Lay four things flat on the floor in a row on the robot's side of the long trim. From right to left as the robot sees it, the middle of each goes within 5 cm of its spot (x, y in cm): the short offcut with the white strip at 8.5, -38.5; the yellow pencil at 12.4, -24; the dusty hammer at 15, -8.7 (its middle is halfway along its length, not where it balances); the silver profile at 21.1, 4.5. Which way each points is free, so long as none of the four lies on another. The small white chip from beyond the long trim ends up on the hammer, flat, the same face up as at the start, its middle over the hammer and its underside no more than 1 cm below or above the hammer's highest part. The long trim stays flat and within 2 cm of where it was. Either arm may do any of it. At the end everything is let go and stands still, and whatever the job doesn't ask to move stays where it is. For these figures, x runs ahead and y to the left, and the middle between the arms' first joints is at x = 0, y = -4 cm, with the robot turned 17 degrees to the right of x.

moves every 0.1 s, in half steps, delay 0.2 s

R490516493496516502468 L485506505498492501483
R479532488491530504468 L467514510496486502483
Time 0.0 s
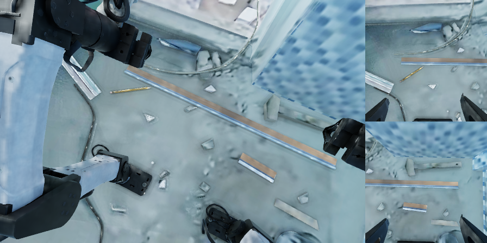C575 R580599265520588543591499460092 L470601319519589542591501458092

R472542482490546507485 L444524517495476502491
R473538479494554505500 L433528522493470503500
R479538477494560505500 L426530527493468503500
R481540478495562504500 L425532528493466503500
R479542479495564504500 L422534527492464501500
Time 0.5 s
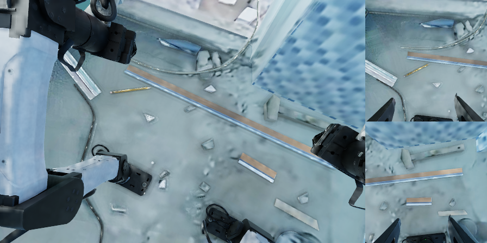C575 R573608263522593530581499441061 L460606321511591539596500473075

R479544477496564506500 L421532525492464501500
R479542479496564506500 L421532525492464501500
R480544476497564508500 L421534525492464501500
R487528482500548504500 L448522517496474502500
R485530482498546505500 L448524515496474500500
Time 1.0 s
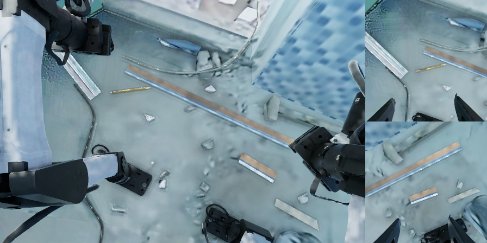C575 R568618260525596515556498417061 L443613326501594534600500497075

R482536484499548507500 L438524519496470500500
R478550481496554511500 L423534524491464500500
R478554481496556511500 L421540525491464500500
R478554486499558512500 L421536525493462499500
R478556490501558513500 L421532525496462500500
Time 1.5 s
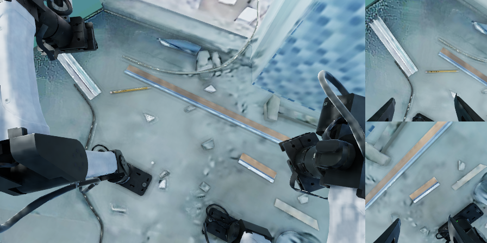C575 R564626256522598504530497405061 L430620329495596527599501517075

R478558495502558514500 L421532525496462500500
R476560495502558514500 L420530527496462500500
R482540499503542512500 L445512523501472502500
R484542498503542512500 L446512527503472501500
R487548499504544514500 L442516526503468501500
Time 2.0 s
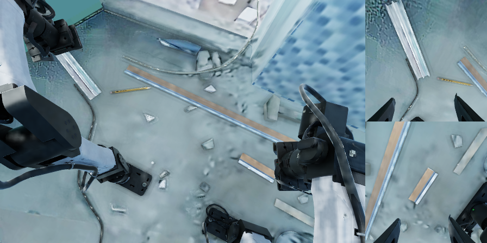C575 R561637254515599497497497400061 L416631332492598516592501539075

R488560497503552516500 L437538526500462500500
R490560498503552516500 L445550523498462501500
R492542497503542512500 L464532516500472500500
R494540496503538512500 L479534507498476501500
R497538499505538511500 L488538503498478501500
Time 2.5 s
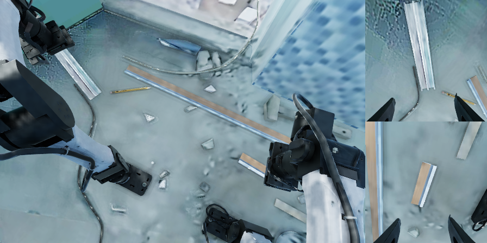C575 R559647254506600496471498404061 L407639335490599513583501556075

R497540497502538510500 L491544500496478500500
R497528497501528508500 L495534498495484498500
R497526497501518506500 L494526501497490499500
R499526498502512504500 L495518502501494502500
R498526496500510504500 L495520502
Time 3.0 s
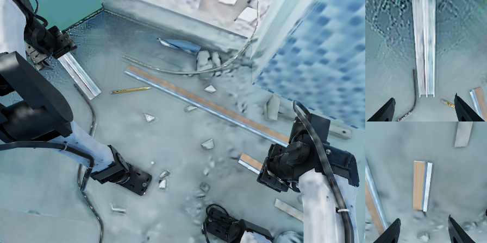C575 R559653254502600498455499411061 L406645336489599510577502564075

R498524496499508503500 L494518501
R499524498499508503500 L494516501
R499524498501506502500 L494516501
R498524496499506503500 L494516501
R500518496499506503500 L494512501
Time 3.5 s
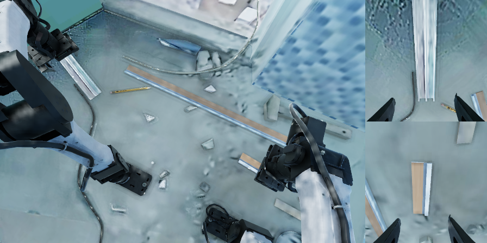C575 R559657255501600499452499412061 L406649336489599511577502564075

R500512496 L494508501
R501508497 L495506502
R501506497 L495506502
R499506498 L495506502
R499506498 L495506502
R499504498 L496504500
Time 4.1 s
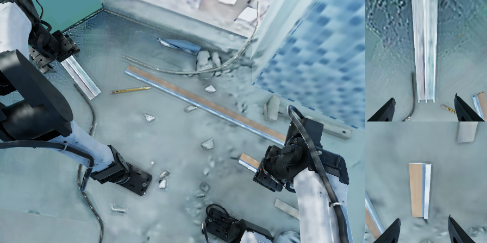C575 R559659254500600498451499413061 L406649336489599511577502564075

L496502500
hold
hold
hold
hold
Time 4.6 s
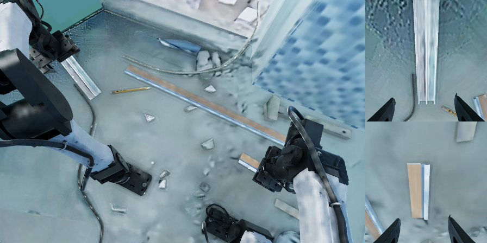C575 R559659254500600498450499414061 L405650336488599510576502565075

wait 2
R503516503 L492520512496500495500
R507532506 L487542524491500491500
R505542502 L485560529488500488500
R502540499 L486554528490502487500
R502534499 L492540526495502489500
R500526500 L494530525498502490500
R500522500 L499522522500504491500
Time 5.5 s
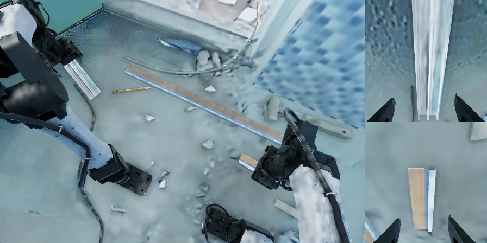C575 R560667255500600499449499414061 L402664338494600498575505566075

R501518502 L498516521500504491500
R500514500 L500510520501504493500
R500510500 L500504520504504494500
R500510500 L502502519506504495500
R501510502 L500500520506504495500
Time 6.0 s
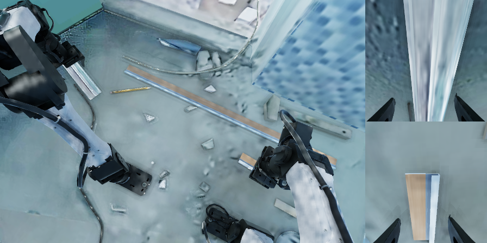C575 R560671256500600499449499414061 L401670338498600494575506566075

R500510500 L500504520506504495500
R501510502 L498506521505506498500
R500508500 L498502521507506497500
R500504500 L499496518507506497500
L501492517505504498500
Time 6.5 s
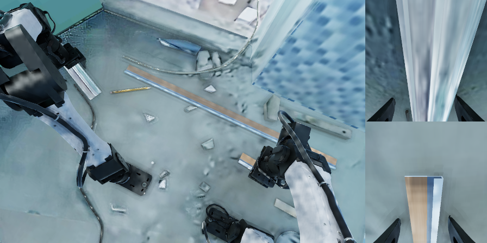C575 R560673256500600499449499414061 L401673339499600494575505566075

L503492516505504498500
L503492516505504498500
L503492516505504498500
L502492514505504498500
L503494512
L503496507
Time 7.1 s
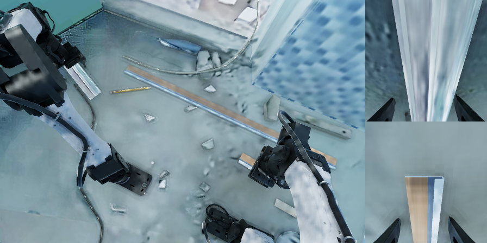C575 R560673256500600499449499414061 L401673340499600496575504566075

L502498504
hold
hold
hold
R499502498500498500460 L501500497500500500460
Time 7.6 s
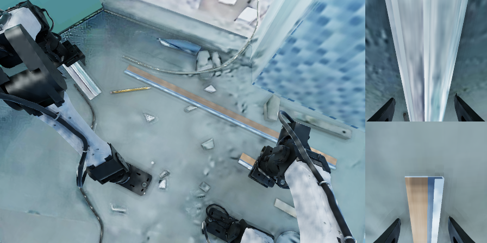C575 R560673256500600499449499414061 L401672341500600497576502565075

R499502498500498500460 L501500497500500500460
R498502496498498501461 L501500497500500500460
R498502496498498501465 L499500498498500501460
R498502496498498501465 L499500498498500501460
R498502496498498501465 L499500498500500500460
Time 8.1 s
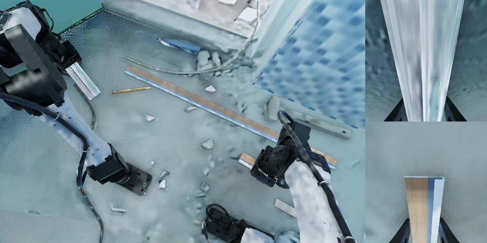C575 R561673256500600499449499414036 L401672341500600497576502565048

R500488496 L504474500
R504474494 L514450498
R509464496500494500490 L532436494501506502490
R517458503505490498490 L550428495506512504490
R523450516511486495490 L567418494510516507490
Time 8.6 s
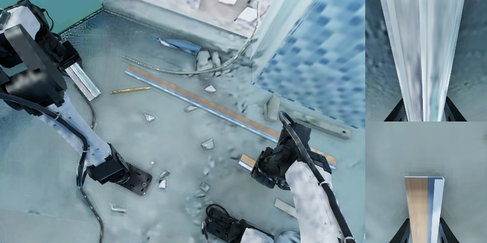C575 R560672253498600494448494415036 L403671339502600493576503564048

R524454513509482496490 L578428478509520505490
R524458513509476496490 L582446463503522503490
R523462512509474496490 L582462454501524502490
R518466511509478496490 L559472465501518502490
R520468511509478496490 L559474465503520501490
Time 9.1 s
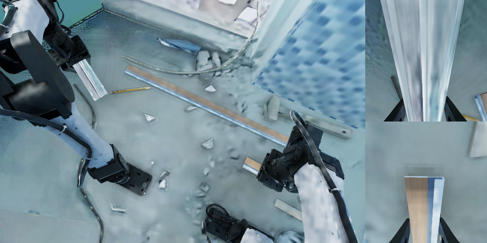C575 R563668252498600495455495411036 L417660336500600496584502554048

R521468508509476496490 L564476458503520501490
R523466507509474496490 L579474451503526501490
R520468511508476494490 L559476465503520503490
R522470510508476494490 L557480461503520503490
R525470506508476494490 L561486450501520502490
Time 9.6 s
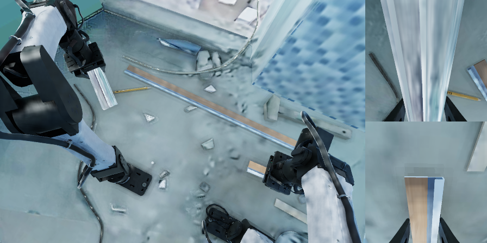C575 R565666251498600496465495407036 L430657329500600496591502541048

R528468503508474494490 L574486445503524501490
R523470507508478494490 L554484460505518502490
R523472507508476494490 L554488458505518502490
R525474506508474494490 L557492452503520501490
R528472503506472495490 L569494444503522501490
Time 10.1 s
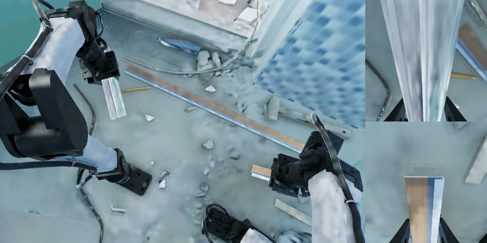C575 R568665249498600496475496403036 L442655321499600496596502528048

R525472506506478495490 L549494458503516501490
R525476506508476494490 L550496455503514501490
R526478504506476495490 L555500447503516501490
R527480501506474495490 L566502437503520501490
R522480505506476495490 L545500453503512501490
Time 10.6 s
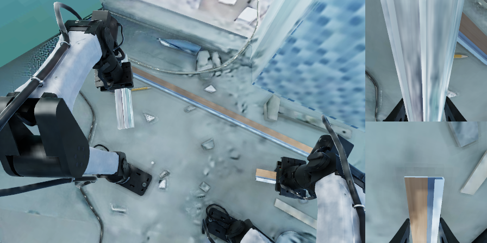C575 R571664247497600497486496401036 L454655313499600496599502512048

R524482505506476495490 L543502454503510501490
R526486504506474495490 L550508445503512501490
R527488501506474495490 L561510435503518501490
R522488505505478496490 L542506452504510500490
R522492505505476496490 L538510454504508500490
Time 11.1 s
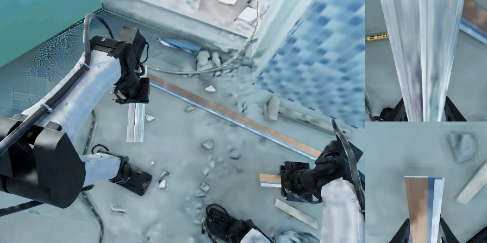C575 R574664245497600497497497400036 L466656302498600496600502496048

R524498505505474496490 L544516447503510501490
R526502504505472496490 L552520435502516499490
R519500503503478497490 L532514455502508499490
R513508501501478497490 L529520456502506499490
R513514501501480497490 L530528456502508499490
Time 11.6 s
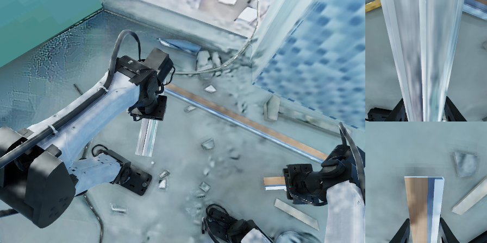C575 R577665244498600498509498400036 L476658293497600497598502482048

R510518498502480499490 L530532449503510501490
R505512496500486500490 L515520465
R503510497500490500490 L503524477
R503512501500492500490 L498528486
R503514501 L494532483
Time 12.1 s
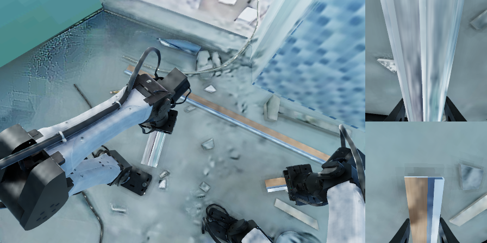C575 R579668244499600499516499401036 L482663287497600498597502475048

R502512499 L493530484
R502508499 L492524486
R503508501 L491522489
R503508501 L491522491
R503508501 L491526489
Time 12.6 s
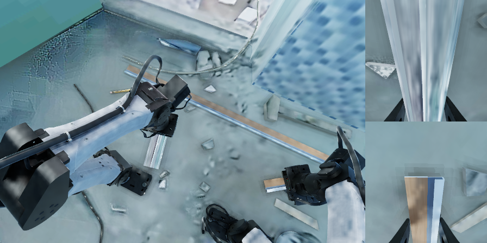C575 R579670244499600499517499402036 L482668285498600499597501476048

R500508500 L488526488
R503506501 L488522488
L491516489
L491512491
L491510491
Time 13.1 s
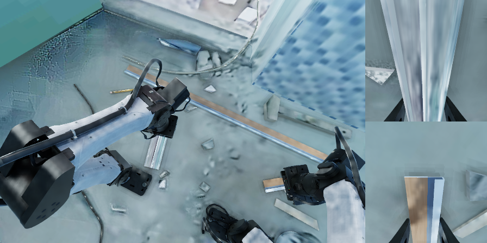C575 R579672244499600499517499402036 L482671285498600499597501476048

L491510491
L491510491
L492506493
L497502497
hold
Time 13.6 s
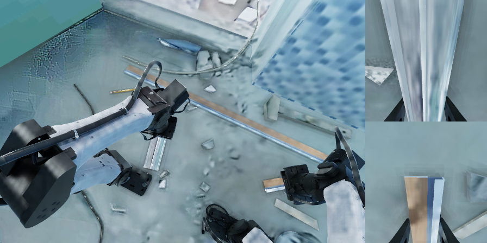C575 R579672244499600499519499402036 L481672284497600498597502477048

hold
hold
hold
hold
hold
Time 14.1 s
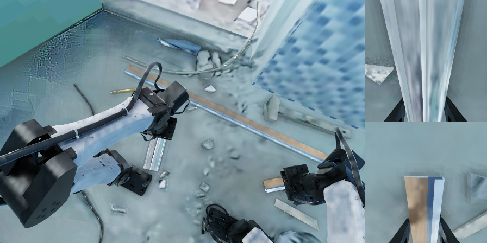C575 R579672244499600499519499402036 L481672284497600498597503477048

R500498500500500500523 L501500502499502498515
R500498500500500500523 L500500500499502498515
R501498502502500499519 L500500500500502500513
hold
hold
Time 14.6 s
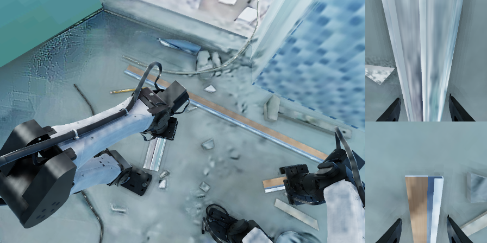C575 R579672244499600499519499402058 L481672284497600499597503477061

hold
R500488500 L498476501500504500500
R502478499 L497452503500506500500
R503462497 L493438519501522497500
R509446500 L497434543506536493500
R521432502506500493500 L486444552504548494500
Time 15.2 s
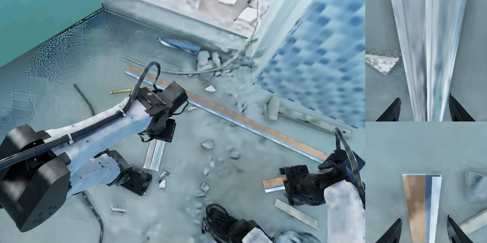C575 R578671242497600497519498402058 L479668283495600497596504474061

R525428497506500493500 L478452554503556497500
R530428489504498494500 L474460558503562497500
R534430483504496494500 L472464559503564497500
R538432476506496493500 L467472559501566497500
R538434472506494493500 L466476557501566497500
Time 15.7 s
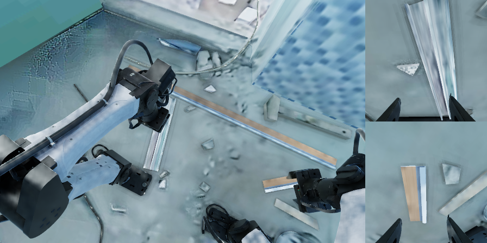C575 R581659239496600498517498401058 L473660292497600500585502448061

R539436469506492493500 L465480558500566500500
R539440469504492494500 L465482560500566500500
R539444469503492492500 L465486560500566500500
R537448470501492493500 L463488559499566498500
R532454470502492495500 L463492559499566498500
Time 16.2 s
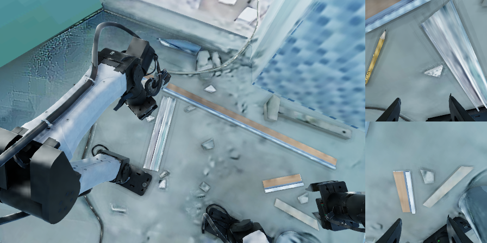C575 R588649231498600499516500401058 L465657303498600500561502421061

R531458471501492497500 L462494561501566497500
R528466474499492498500 L465496558502562499500
R525472482499492498500 L471498553502556499500
R519476485499494498500 L477498550502548499500
R513482490 L486498537501532497500
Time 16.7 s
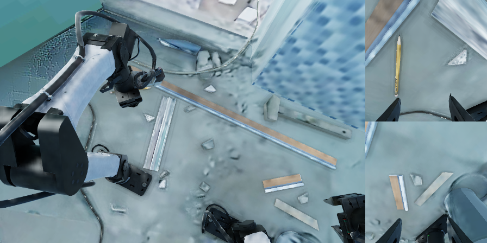C575 R594642225500600500518500402058 L457658311497600499529500404061

R510484493 L488500532503520497500
R509486496 L490502531504512498500
R509484496 L490504531503506497500
R508484494 L490504531
R508484494 L490504531503502497500
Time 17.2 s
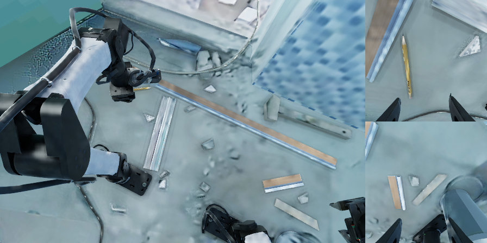C575 R596640224500600500519500402058 L454659315497600499515499401061

R508486494 L492504530
R509486496 L493504527503502497500
R507488497 L495500524
R505490498 L496498521
R504492498 L498494521
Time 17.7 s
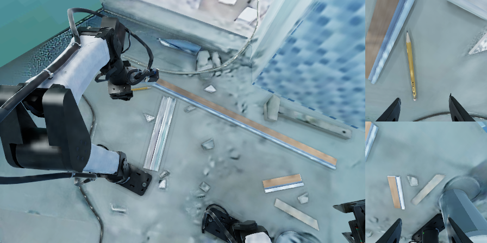C575 R596639223500600500520500402058 L452661317497600499513499401061

R504492498 L500494520
R504492498 L500494520
R504494500 L500496520
R502496499 L502496514
L503498507
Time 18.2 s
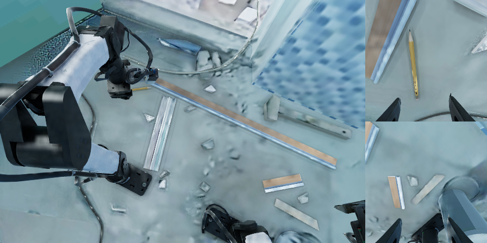C575 R597638223500600500520500402058 L451661319498600500513500401061

L504498505
hold
hold
hold
hold
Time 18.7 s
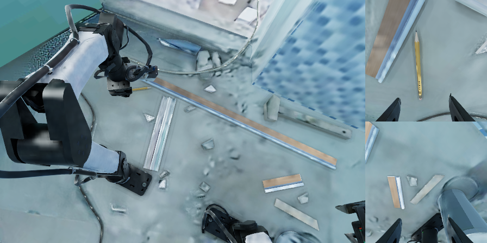C575 R597638223500600500520500402058 L452661320499600500513500401061

hold
hold
L501520506498500501476
L503536512498500501476
L504536509498500501488
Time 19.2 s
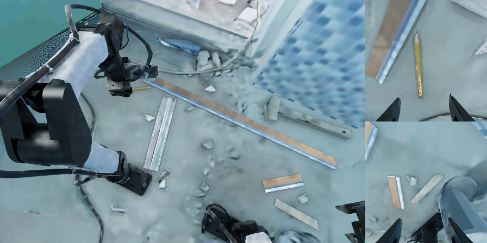C575 R597638223500600500520500402058 L452661320499600500513501401049

L504536498
L503536492
L502540486
L501540478492500501500
L503534477492500501500
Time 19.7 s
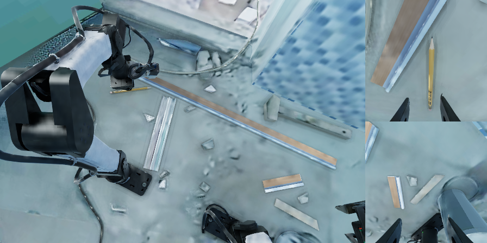C575 R597638223500600500520500402058 L452667325499600503513503401038

L504530479492500501500
L502530479492500501500
L502532479494498501500
L501532478494498501500
L503526477492500501500
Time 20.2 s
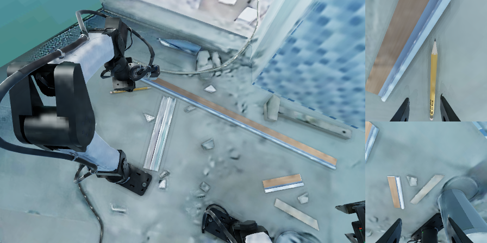C575 R597638223500600500520500402058 L452670326499600503513503401038

L502522475492500501500
L503518477492500501500
L501516478494498501500
L501516478494498501500
L503514477494500501500
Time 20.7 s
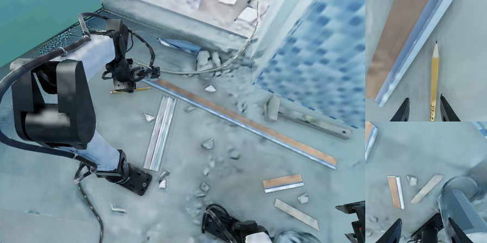C575 R597638223500600500520500402058 L452672326499600502513503401038

L503510481
L500506491
L500502496
hold
hold
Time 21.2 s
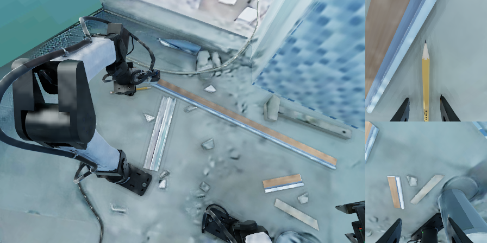C575 R597638223500600500520500402058 L452673323499600500513500401038

hold
L500502500
L500504500501498502500
hold
L500504500
L499504498
L499504498
L499504498
L499504498
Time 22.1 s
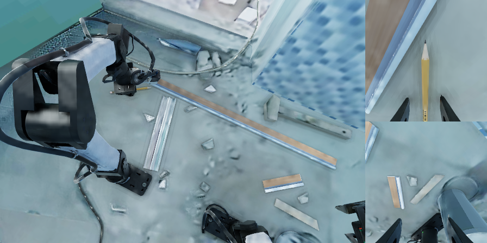C575 R597638223500600500520500402058 L452674323499600500515500401037

L499504498
L499504498
L499504498501500502463
L499504498501500502463
L500504496498502501488
L500504496498502501495
L500504496498502501495
L500504496498502501495
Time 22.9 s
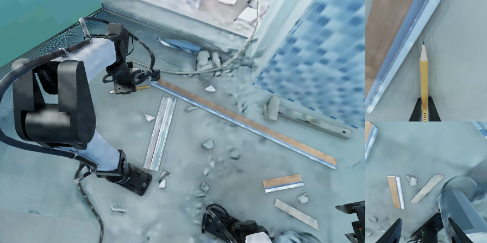C575 R597638223500600500520500402058 L452674323499600501515501401007

L507480492
L517456488
L540446482501496502495
L559436491510488502495
L569436493513480501495
L547450501512480501495
L547458496511476500495
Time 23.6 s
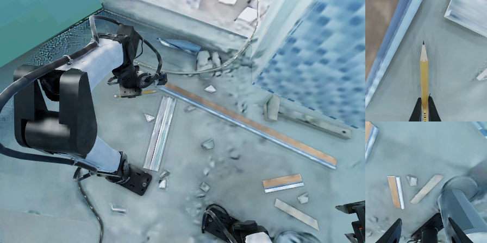C575 R597638223500600500520500402058 L461668316498600496515496401007

L557460490509474500495
L572456480511474500494
L554462489511476500495
L552466485510474498494
L558468478508472499495
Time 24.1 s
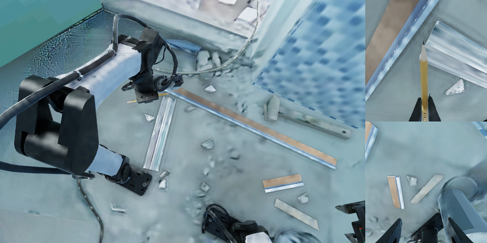C575 R597638223500600500520500402058 L473664311497600498526498403007

L571468468506470499494
L552470479506474499495
L554472480507472497494
L563470478509470496494
L576468468509470496494
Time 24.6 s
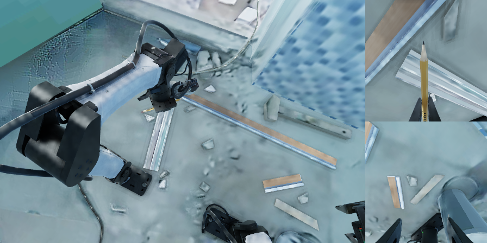C575 R597638223500600500520500402058 L483663303496600497538498408007

L560466482509474496494
L561466484510472493495
L567470478510470493494
L579472466508470494494
L563474480506474495494
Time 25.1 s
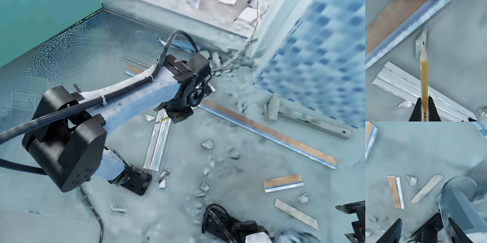C575 R597638223500600500520500402058 L495662295495600498549500413007

L563478478505472496494
L566482470504470498495
L576484459503470497494
L560484473505474496494
L560484473505472496494
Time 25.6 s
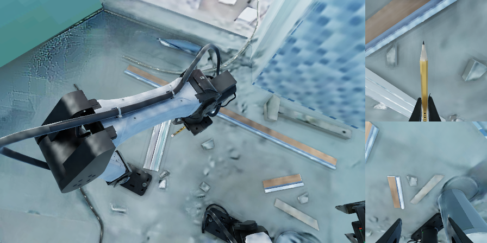C575 R597638223500600500520500402058 L508661286496600499560502420007

L568484467505472496494
L580486457505472496494
L561486470503476497494
L559488471503474497494
L565488464503472497494
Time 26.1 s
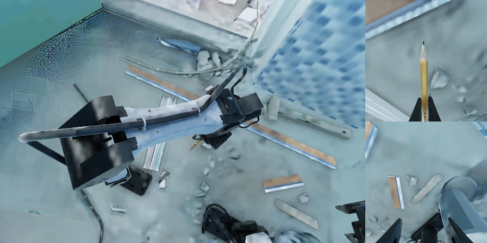C575 R597638223500600500520500402058 L520661277496600500570502428007

L575490453503472497494
L559488465503476497494
L559490465503474497494
L563492460503474497494
L575496448503472497494
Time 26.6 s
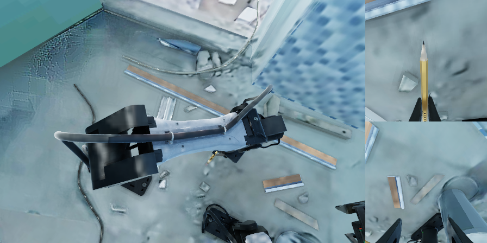C575 R597638223500600500520500402058 L530662269496600500579503439007

L554496464503478497494
L552498465503476497494
L555500466503476497494
L557502461503478497494
L539500476503484497494
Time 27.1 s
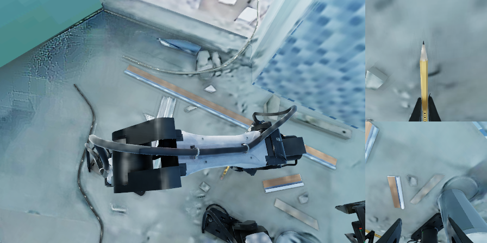C575 R597638223500600500520500402058 L541665259497600500586503449007

L531504486503488497494
L529508491502492495494
L529514491503496497494
L529512491502498495494
L526506495502498495494
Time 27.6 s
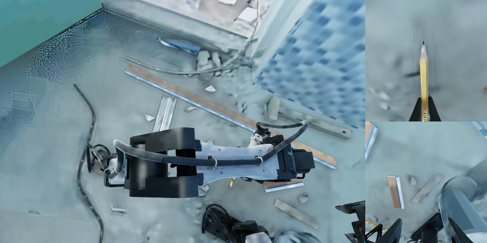C575 R597638223500600500520500402058 L544669255495600500589505455007

L523502498502498495494
L522504499
L520508500
L517510499
L513508501
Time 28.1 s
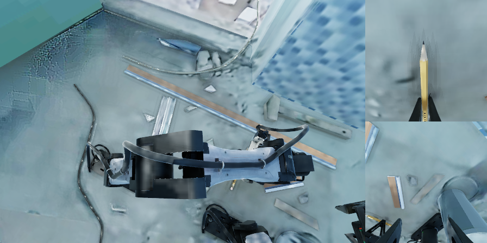C575 R597638223500600500520500402058 L546672254496600500590504457007

L508506499
L506504499
L506502499
L504502500
L506502499
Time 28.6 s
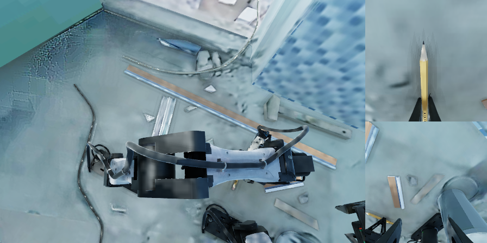C575 R597638223500600500520500402058 L547673254497600500590503457007

L506500499
L506498499
L507496501
L507496501
L507496501501500497540
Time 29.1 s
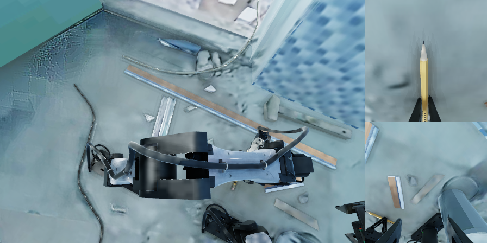C575 R597638223500600500520500402058 L547673254496600500590504456007

L507496501501500497540
L505496502501500497540
L503498501502500499521
L503498501502500499512
hold
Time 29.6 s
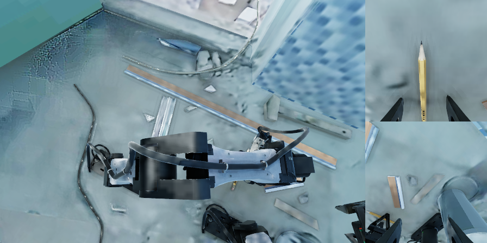C575 R597638223500600500520500402058 L547673254497600500590503456063

hold
hold
hold
L501476506
L502452510502500499500
L515430533516494491500
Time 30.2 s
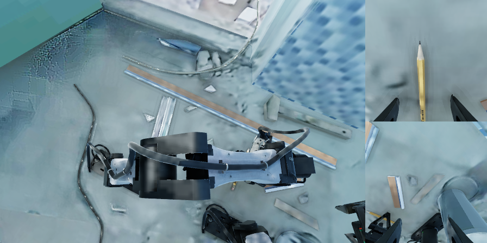C575 R597638223500600500520500402058 L548672254498600501590502456065

L527418556528490485500
L534420575536486482500
L539424586537484481500
L527438580532486483500
L527450589533484485500
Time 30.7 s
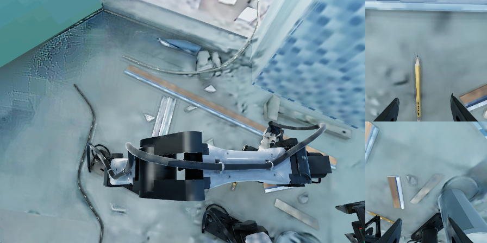C575 R597638223500600500520500402058 L554662260503599515592503460065

L527460593534484489500
L525466585531484490500
L527482589532484494500
L529494592533484496500
L526496587531486495500
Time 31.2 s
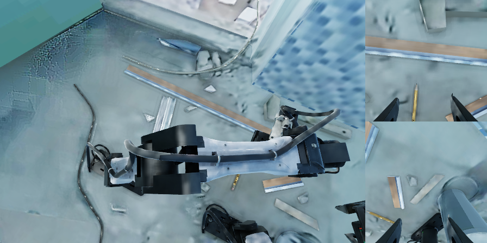C575 R597638223500600500520500402058 L562655274510594534595501468065

L522496582531486495500
L519496575529488496500
L517498567525488497500
L510500561522490499500
L504498547515492500500
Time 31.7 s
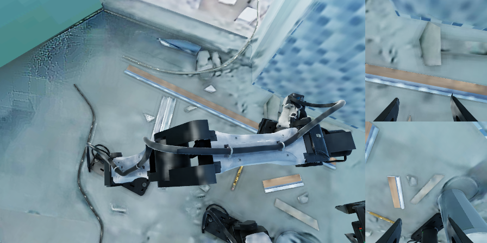C575 R597638223500600500520500402058 L568655287512586550597502475065

L500502539512494501500
L503504536507496501500
L503508536505496502500
L500510535
L501510532
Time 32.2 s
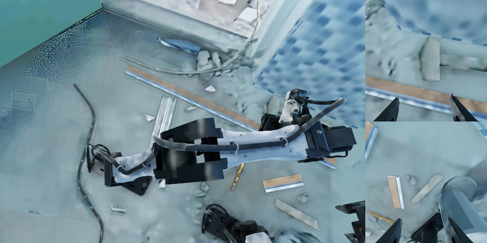C575 R597638223500600500520500402058 L571656292511583555597502478065

L501510532
L501508530
L496504526
L496502521
L495500518
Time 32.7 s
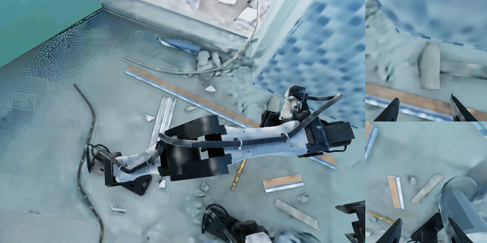C575 R597638223500600500520500402058 L572658295510582556598502479065

L495500518
L495502518
L495500518
L496500515
L496500511
L498500505
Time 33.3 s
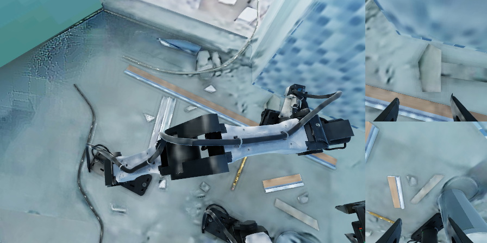C575 R597638223500600500520500402058 L571658296510582556598503479065

hold
hold
hold
L508524499498502501500
L516540497
L512544497496502502500
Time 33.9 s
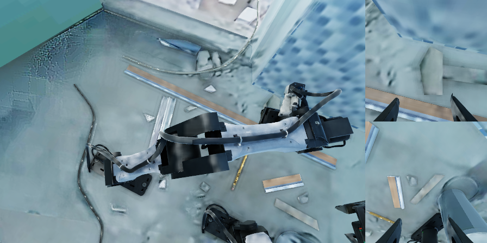C575 R597638223500600500520500402058 L572658297510582557598502478065

L507542497495504502500
L507532497494504501500
L501534497495504502500
L498542495494504505500
L494540492492504506500
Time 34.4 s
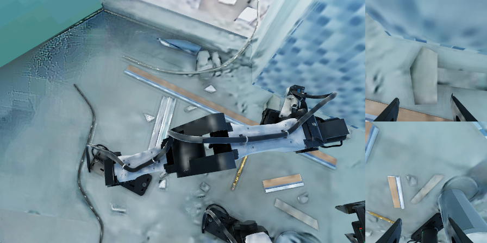C575 R597638223500600500520500402058 L575664298512581557597501477065

L490538492492502506500
L490538493492502506500
L490540493492502506500
L489544494493502508500
L488540492493502508500
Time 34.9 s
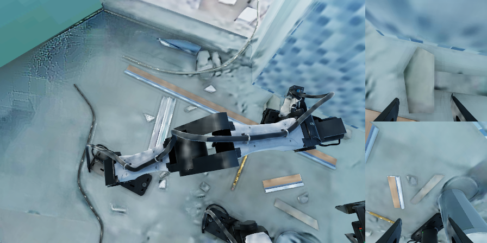C575 R597638223500600500520500402058 L577667299513581557597501477065

L487532491493502508500
L488526488494502505500
L488524488494502505500
L488526488494502505500
L488526488494502505500
L488526488494502505500
L488526488494502505500
L488526488494502505500
L486516484494502505500
L485504481494502505500
L484506479494502505500
L482508475494502505500
L483512477494502505500
L480518480494500505500
L482520484494500505500
L483524486494500505500
L486524489494502505500
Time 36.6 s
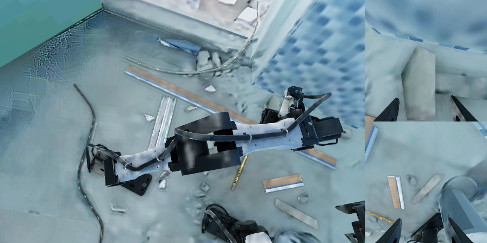C575 R597638223500600500520500402058 L577669299512582556597501477065

L486524489494502505500
L487524486494502505500
L487524486494502505500
L487524486494502505500
L487524486494502505500
L487524486494502505500
L487524486494502505500
L487524486494502505500
L487524486494502505500
L486502484494502505500
L487480482494502505500
L485484476494502505500
L492484473
L497494475496500495500
L496500477494500496500
L494504476495502498500
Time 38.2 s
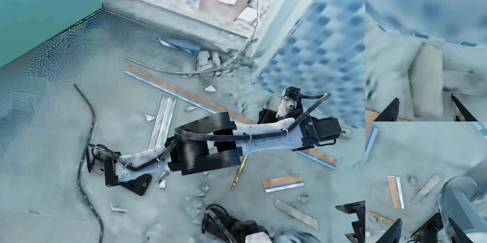C575 R597638223500600500520500402058 L574670299509582556597505477065

L497506479
L496508482
L498506481
L498508486
L498512490
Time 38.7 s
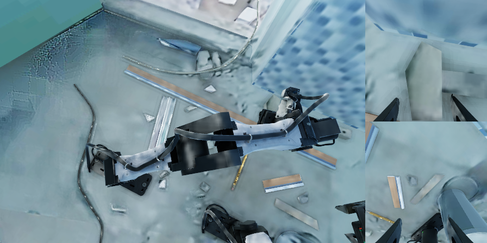C575 R597638223500600500520500402058 L575670299510582556597504477065

L499510492
L499510487
L499510487
L499510487
L499512487
L499512487
L497510488
L498510490
L497508493
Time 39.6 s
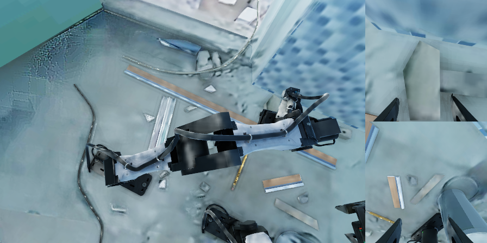C575 R597638223500600500520500402058 L575671298511583555597503476065

L496506495
L495506498
L496504500
hold
hold
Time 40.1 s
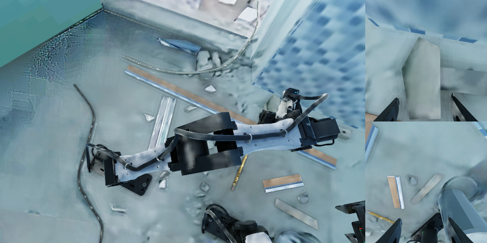C575 R597638223500600500520500402058 L575672298511584554597503476065

hold
L500500500500498500460
L498500501500498500460
L500500500502498499460
L500500500500498500464
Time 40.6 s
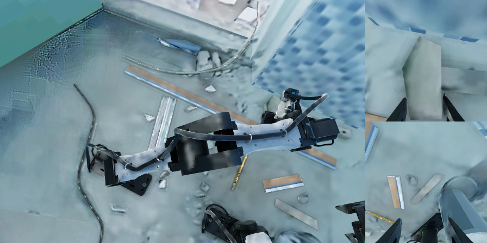C575 R597638223500600500520500402058 L575672298510584554597503476037

L498500501500498500464
L500500500502500499464
L501476502
L501454502
L503424501
L505394502
L508378507507502492490
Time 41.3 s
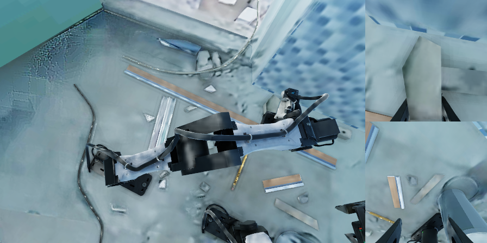C575 R597638223500600500520500402058 L573671297508586551597504477038

L514368511512502488490
L520380515514502483490
L528390518517502479490
L531398519518500477490
L531398519518500477490
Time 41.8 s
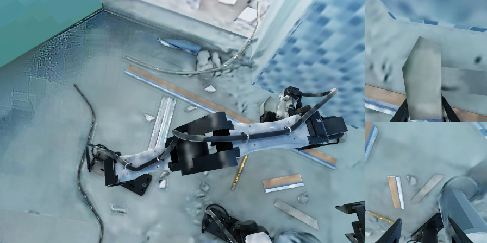C575 R597638223500600500520500402058 L569666295501588547596511476038

L531398519518500477490
L531396519518500477490
L528402518518500477490
L518416516516500482490
L512432512513500485490
L510450508508500488490
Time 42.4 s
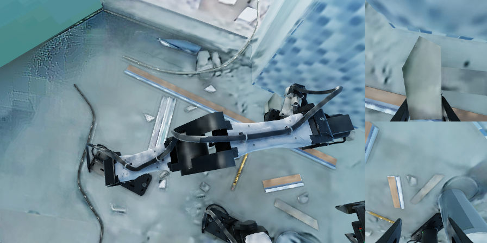C575 R597638223500600500520500402058 L572660296506586550597508476038

L506472504503500492490
L503494501
L502506499
L501510497
L499510498
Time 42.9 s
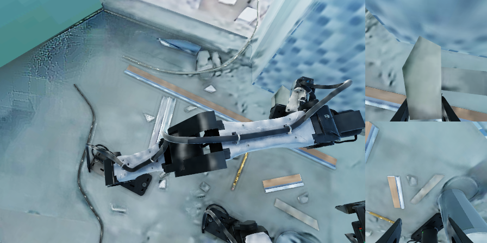C575 R597638223500600500520500402058 L573653297511584554597503476038

L477504504
L453500508
L421500514498506505490
L404500521499512507490
L413504526497514508490
L409512528496526511490
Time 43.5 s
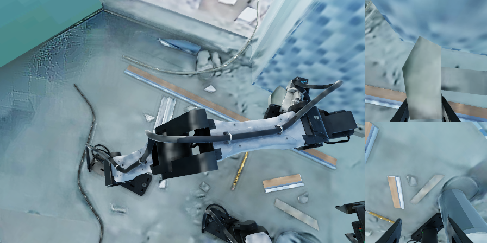C575 R597638223500600500520500402058 L567650297516582554596500472038

L410524523496540511490
L401530514493552514490
L399532509492558517490
L404532502492562517490
L412536494491564515490
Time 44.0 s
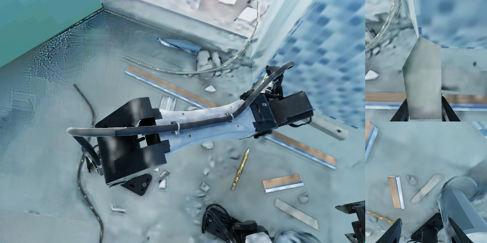C575 R597638223500600500520500402058 L550648304527581553589500454038

L416538483490568511490
L419542477489570509490
L422544469486572508490
L428542462485572505490
L433544454484574503490
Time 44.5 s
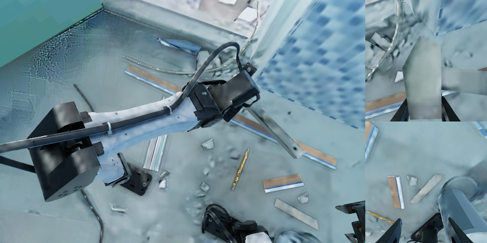C575 R597638223500600500520500402058 L530648308537582544570507429038

L437544447482576499490
L441546439481578497490
L442548430479580496490
L446554419478582495490
L452554414476582491490
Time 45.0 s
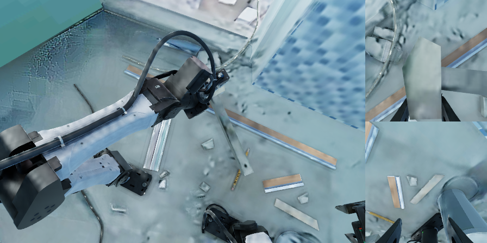C575 R597638223500600500520500402058 L511651307543584532542512410038

L466562410475576487490
L481564410475568483490
L497556416473554479490
L511554423470540478490
L521550431470528476490
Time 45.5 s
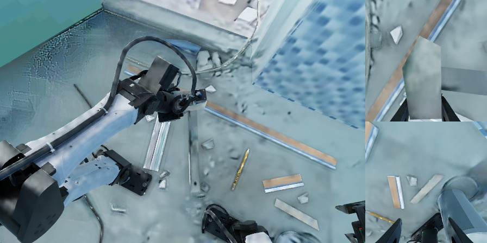C575 R597638223500600500520500402058 L498660301544588517509514401038

L525550434468520477490
L521552431464514479490
L519554430461512482490
L513558431460512485490
L509562432460510490490
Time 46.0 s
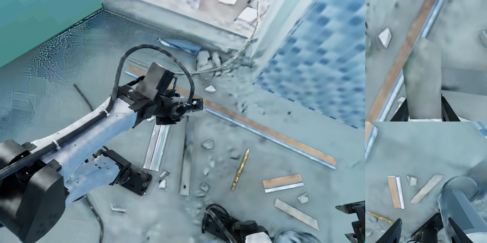C575 R597638223500600500520500402058 L499663300550585516503518402038

L506564431461510491490
L504564432461510491490
L504562430464510492490
L502558431464512494490
L500554432464512494490
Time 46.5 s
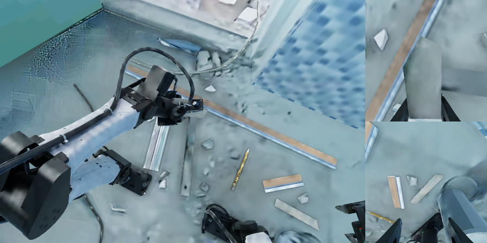C575 R597638223500600500520500402058 L501666300552584515504515401038

L500552432467512495490
L501550434467512495490
L501548434467512495490
L499548435467512495490
L499548435467512495490
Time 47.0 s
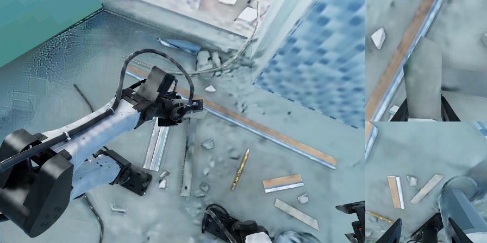C575 R597638223500600500520500402058 L500666299552584514504514401038

L501540438471514494490
L506530445474514492490
L509518452478514490490
L508518455479512492490
L507516457479510492490
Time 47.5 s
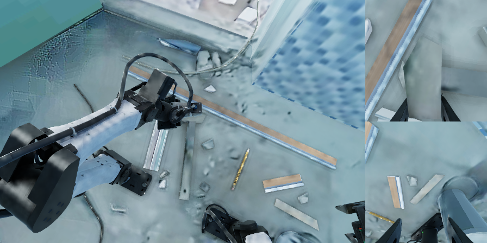C575 R597638223500600500520500402058 L500670297551585510503510401038

L508510464483508492490
L508510464483508492490
L508508464483508492490
L508508464484508494490
L508506465484508494490
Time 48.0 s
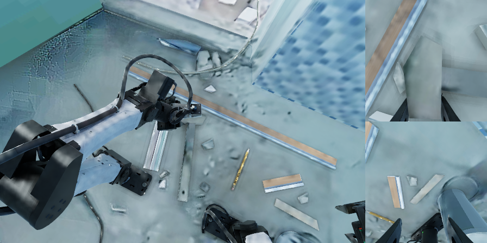C575 R597638223500600500520500402058 L500671296552585508502508400038

L508504470486508493490
L509502476489506494490
L509502476489506494490
L503498481489506494524
L497496488489506494524
L500496489490506493520
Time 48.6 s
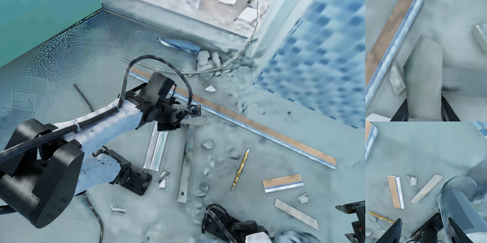C575 R597638223500600500520500402058 L500672295552585506501506400040

L501492506498498495500
L502466510497494499500
L503440512496490502500
L515420533499478512500
L533408558505466520500
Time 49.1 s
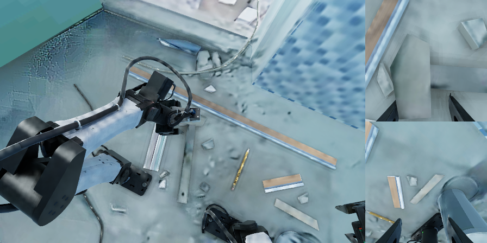C575 R597638223500600500520500402058 L498671290551586497496499400060

L547416580509456529500
L546432596508448536500
L539458601504442542500
L539468605506440543500
L542474608506442543500
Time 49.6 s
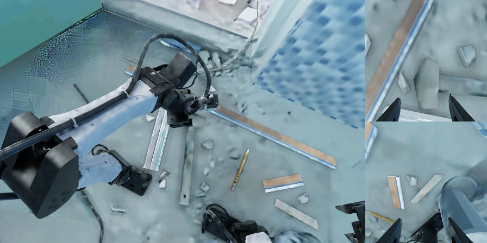C575 R597638223500600500520500402058 L507659297534594497508494400061

L542478606507442541500
L528482586511454528500
L522486578512456526500
L521486572509460525500
L527490574510462522500
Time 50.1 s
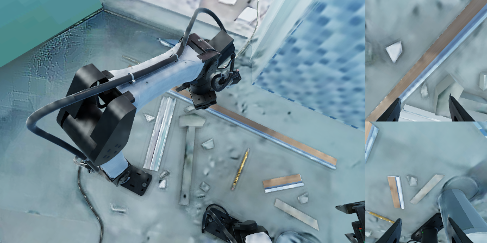C575 R597638223500600500520500402058 L515658309510599497530494405061

L520492563512468517500
L514492555514474511500
L510494550515478509500
L508496547514482507500
L506496543512484508500
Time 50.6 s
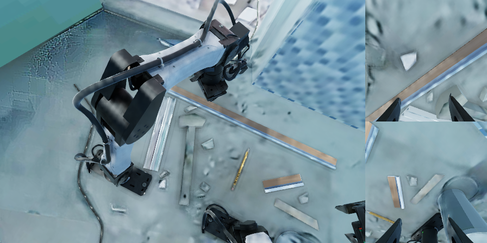C575 R597638223500600500520500402058 L520660316502600495541495409061

L506496541512484508500
L506496543514484507500
L506496543514484507500
L503492540513486505500
L500488535513486505500
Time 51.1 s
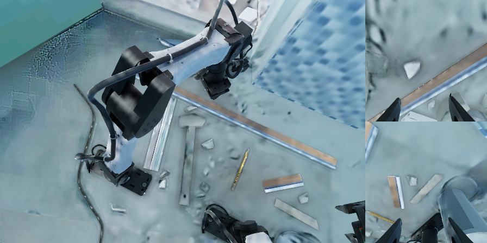C575 R597638223500600500520500402058 L522662318500600495543495410061

L498486534513486505500
L498484534515486504500
L497486532513486505500
L497486532513486505500
L495488528511488504500
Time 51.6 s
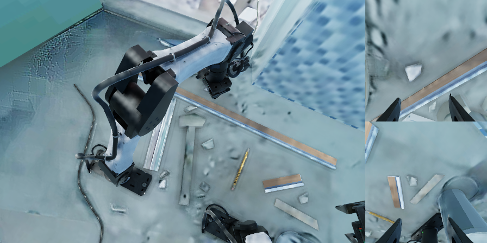C575 R597638223500600500520500402058 L522662319500600496544496410061

L493494519508492503500
L494498511505496502500
L496500506
hold
hold
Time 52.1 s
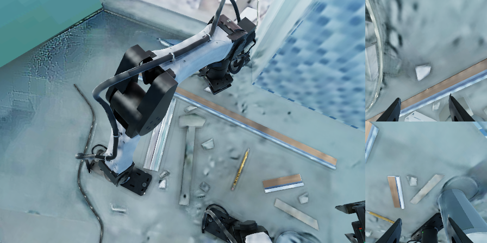C575 R597638223500600500520500402058 L522661322498600500548501412061

hold
L505518502498500501486
L511534506498502501486
L511536506498502501493
L511536506
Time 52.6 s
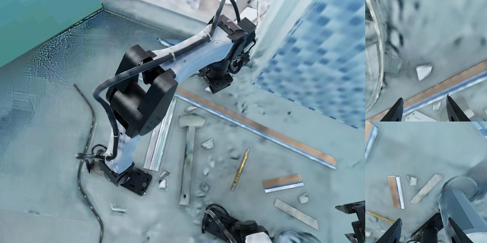C575 R597638223500600500520500402058 L522663322497600500548501412048

L509530505
L505530502
L501532497
L497532493
L494532492
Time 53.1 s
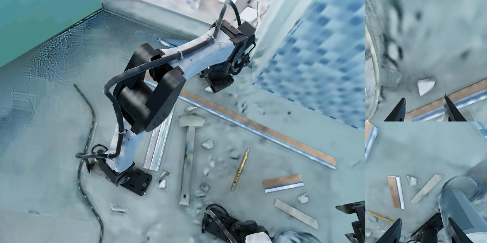C575 R597638223500600500520500402058 L525667324499600501548502412048

L494534492
L495534494
L494534492
L493528490
L493522490
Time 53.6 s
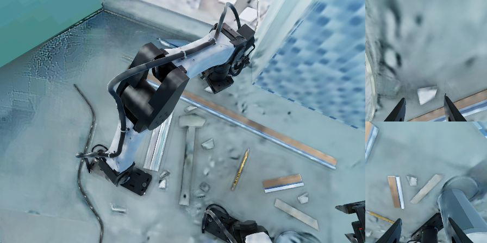C575 R597638223500600500520500402058 L525671325499600501548502412048

L493518490
L493518490
L493516490
L493518490
L494514492
L496508495
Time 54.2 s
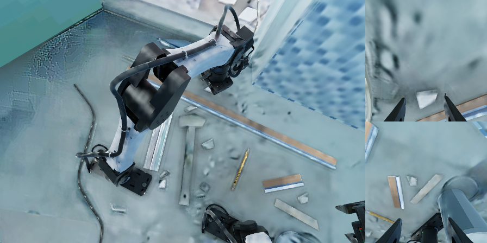C575 R597638223500600500520500402058 L524672324498600501548502412048

hold
hold
hold
L502500499500500500460
L500500500500500500460
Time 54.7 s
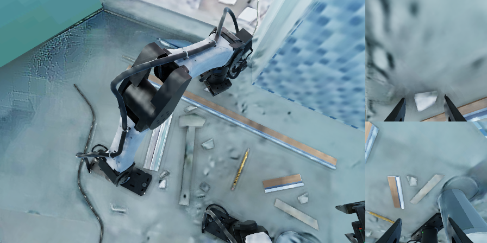C575 R597638223500600500520500402058 L524673324497600500548501412048

L501500502500500500476
L500500500500500500476
L500500500500500500476
L497476493
L493452485
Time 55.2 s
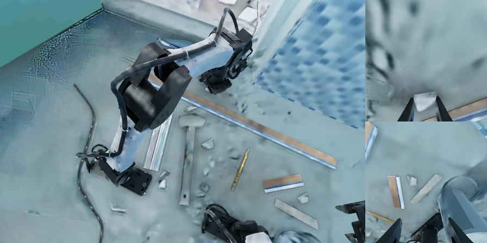C575 R597638223500600500520500402058 L524673324497600500548501412026

L478428457
L468406435505500496490
L466406421507500492490
L469426422507500492490
L464452424504498494490
L462472425
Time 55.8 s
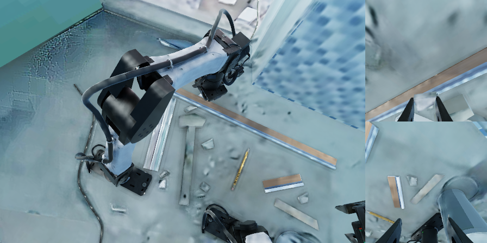C575 R597638223500600500520500402058 L516663311496600499546501411026

L468478435504498494490
L477480445506498493490
L489480466506498493490
L493490475506498495490
L497496479506498493490
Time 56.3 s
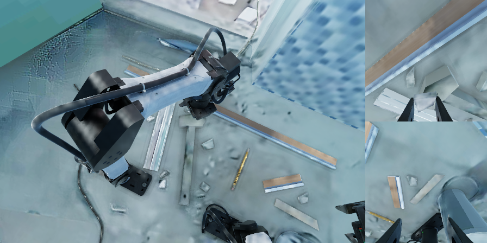C575 R597638223500600500520500402058 L508662298494600498546501411026

L494500476505498496490
L496496482504498494490
L501490487504498494490
L503492492504498494490
L506494495506500493490
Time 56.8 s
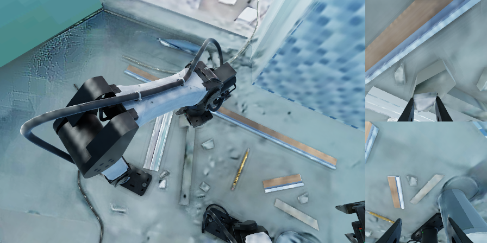C575 R597638223500600500520500402058 L506666294494600498547501412026

L506496495506500493490
L506498493504500494490
L506496493504500494490
L506496493
L504496494
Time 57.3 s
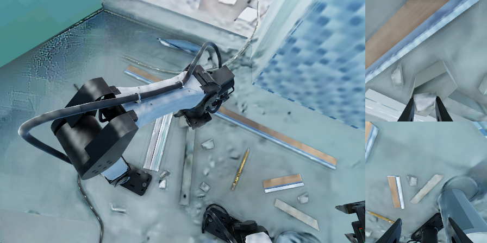C575 R597638223500600500520500402058 L506667294496600499547501412026

L504496494
L505496496
L504496494
L504496494
L504496494
L504496494
L504496494501500497523
L505496496501500497523
L504496494501500497518
L507496486
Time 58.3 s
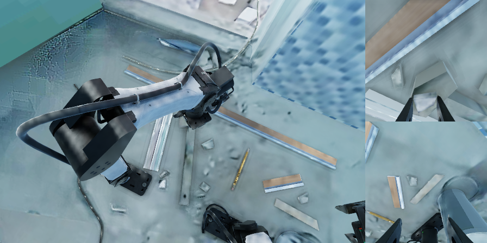C575 R597638223500600500520500402058 L506667295495600502547504412046

L507496486
L506496489
L504472489
L500450489
L490412498
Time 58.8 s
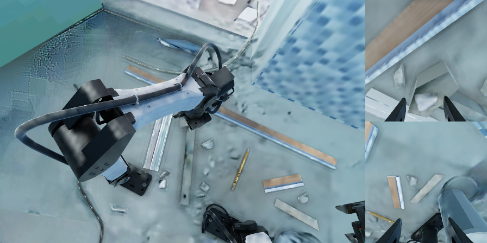C575 R597638223500600500520500402058 L506667293496600500547502412047

L490380511507498492500
L480368518513498490500
L466372517513498490500
L456388515512500492500
L454398514512500492500
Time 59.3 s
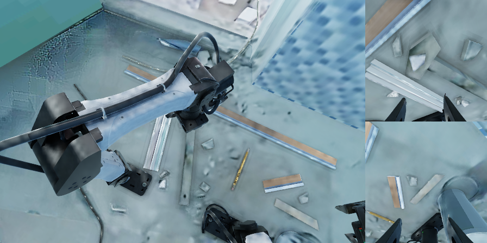C575 R597638223500600500520500402058 L499649288494600496548499412047

L462412508512502492500
L469420505510502493500
L485444511511502495500
L495464518511500495500
L496476521509500496500
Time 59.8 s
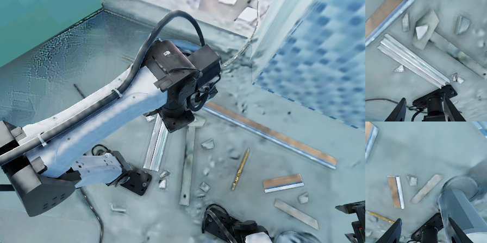C575 R597638223500600500520500402058 L492634285496600497547499412047

L496478520508500499500
L496478520508500499500
L496478520507500497500
L497484517508500499500
L497490512506500499500
L497494508
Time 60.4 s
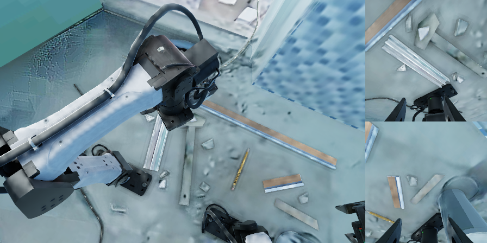C575 R597638223500600500520500402058 L492632286498600499547500412047

L496496506
L497498503
hold
hold
hold
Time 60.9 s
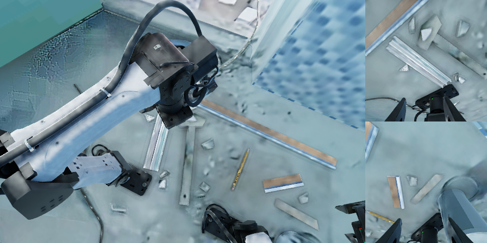C575 R597638223500600500520500402058 L492632287498600500547501412047

hold
hold
hold
hold
hold
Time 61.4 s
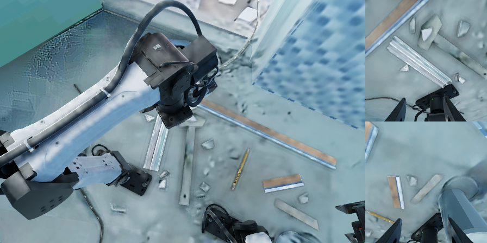C575 R597638223500600500520500402058 L492632287498600500547501412047

hold
hold
hold
hold
hold
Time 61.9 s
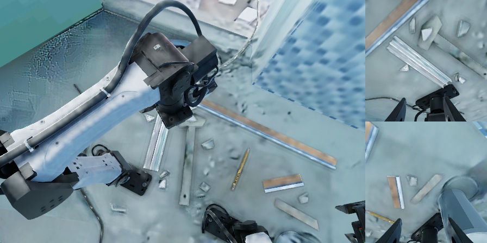C575 R597638223500600500520500402058 L492632287498600500547501412047

done
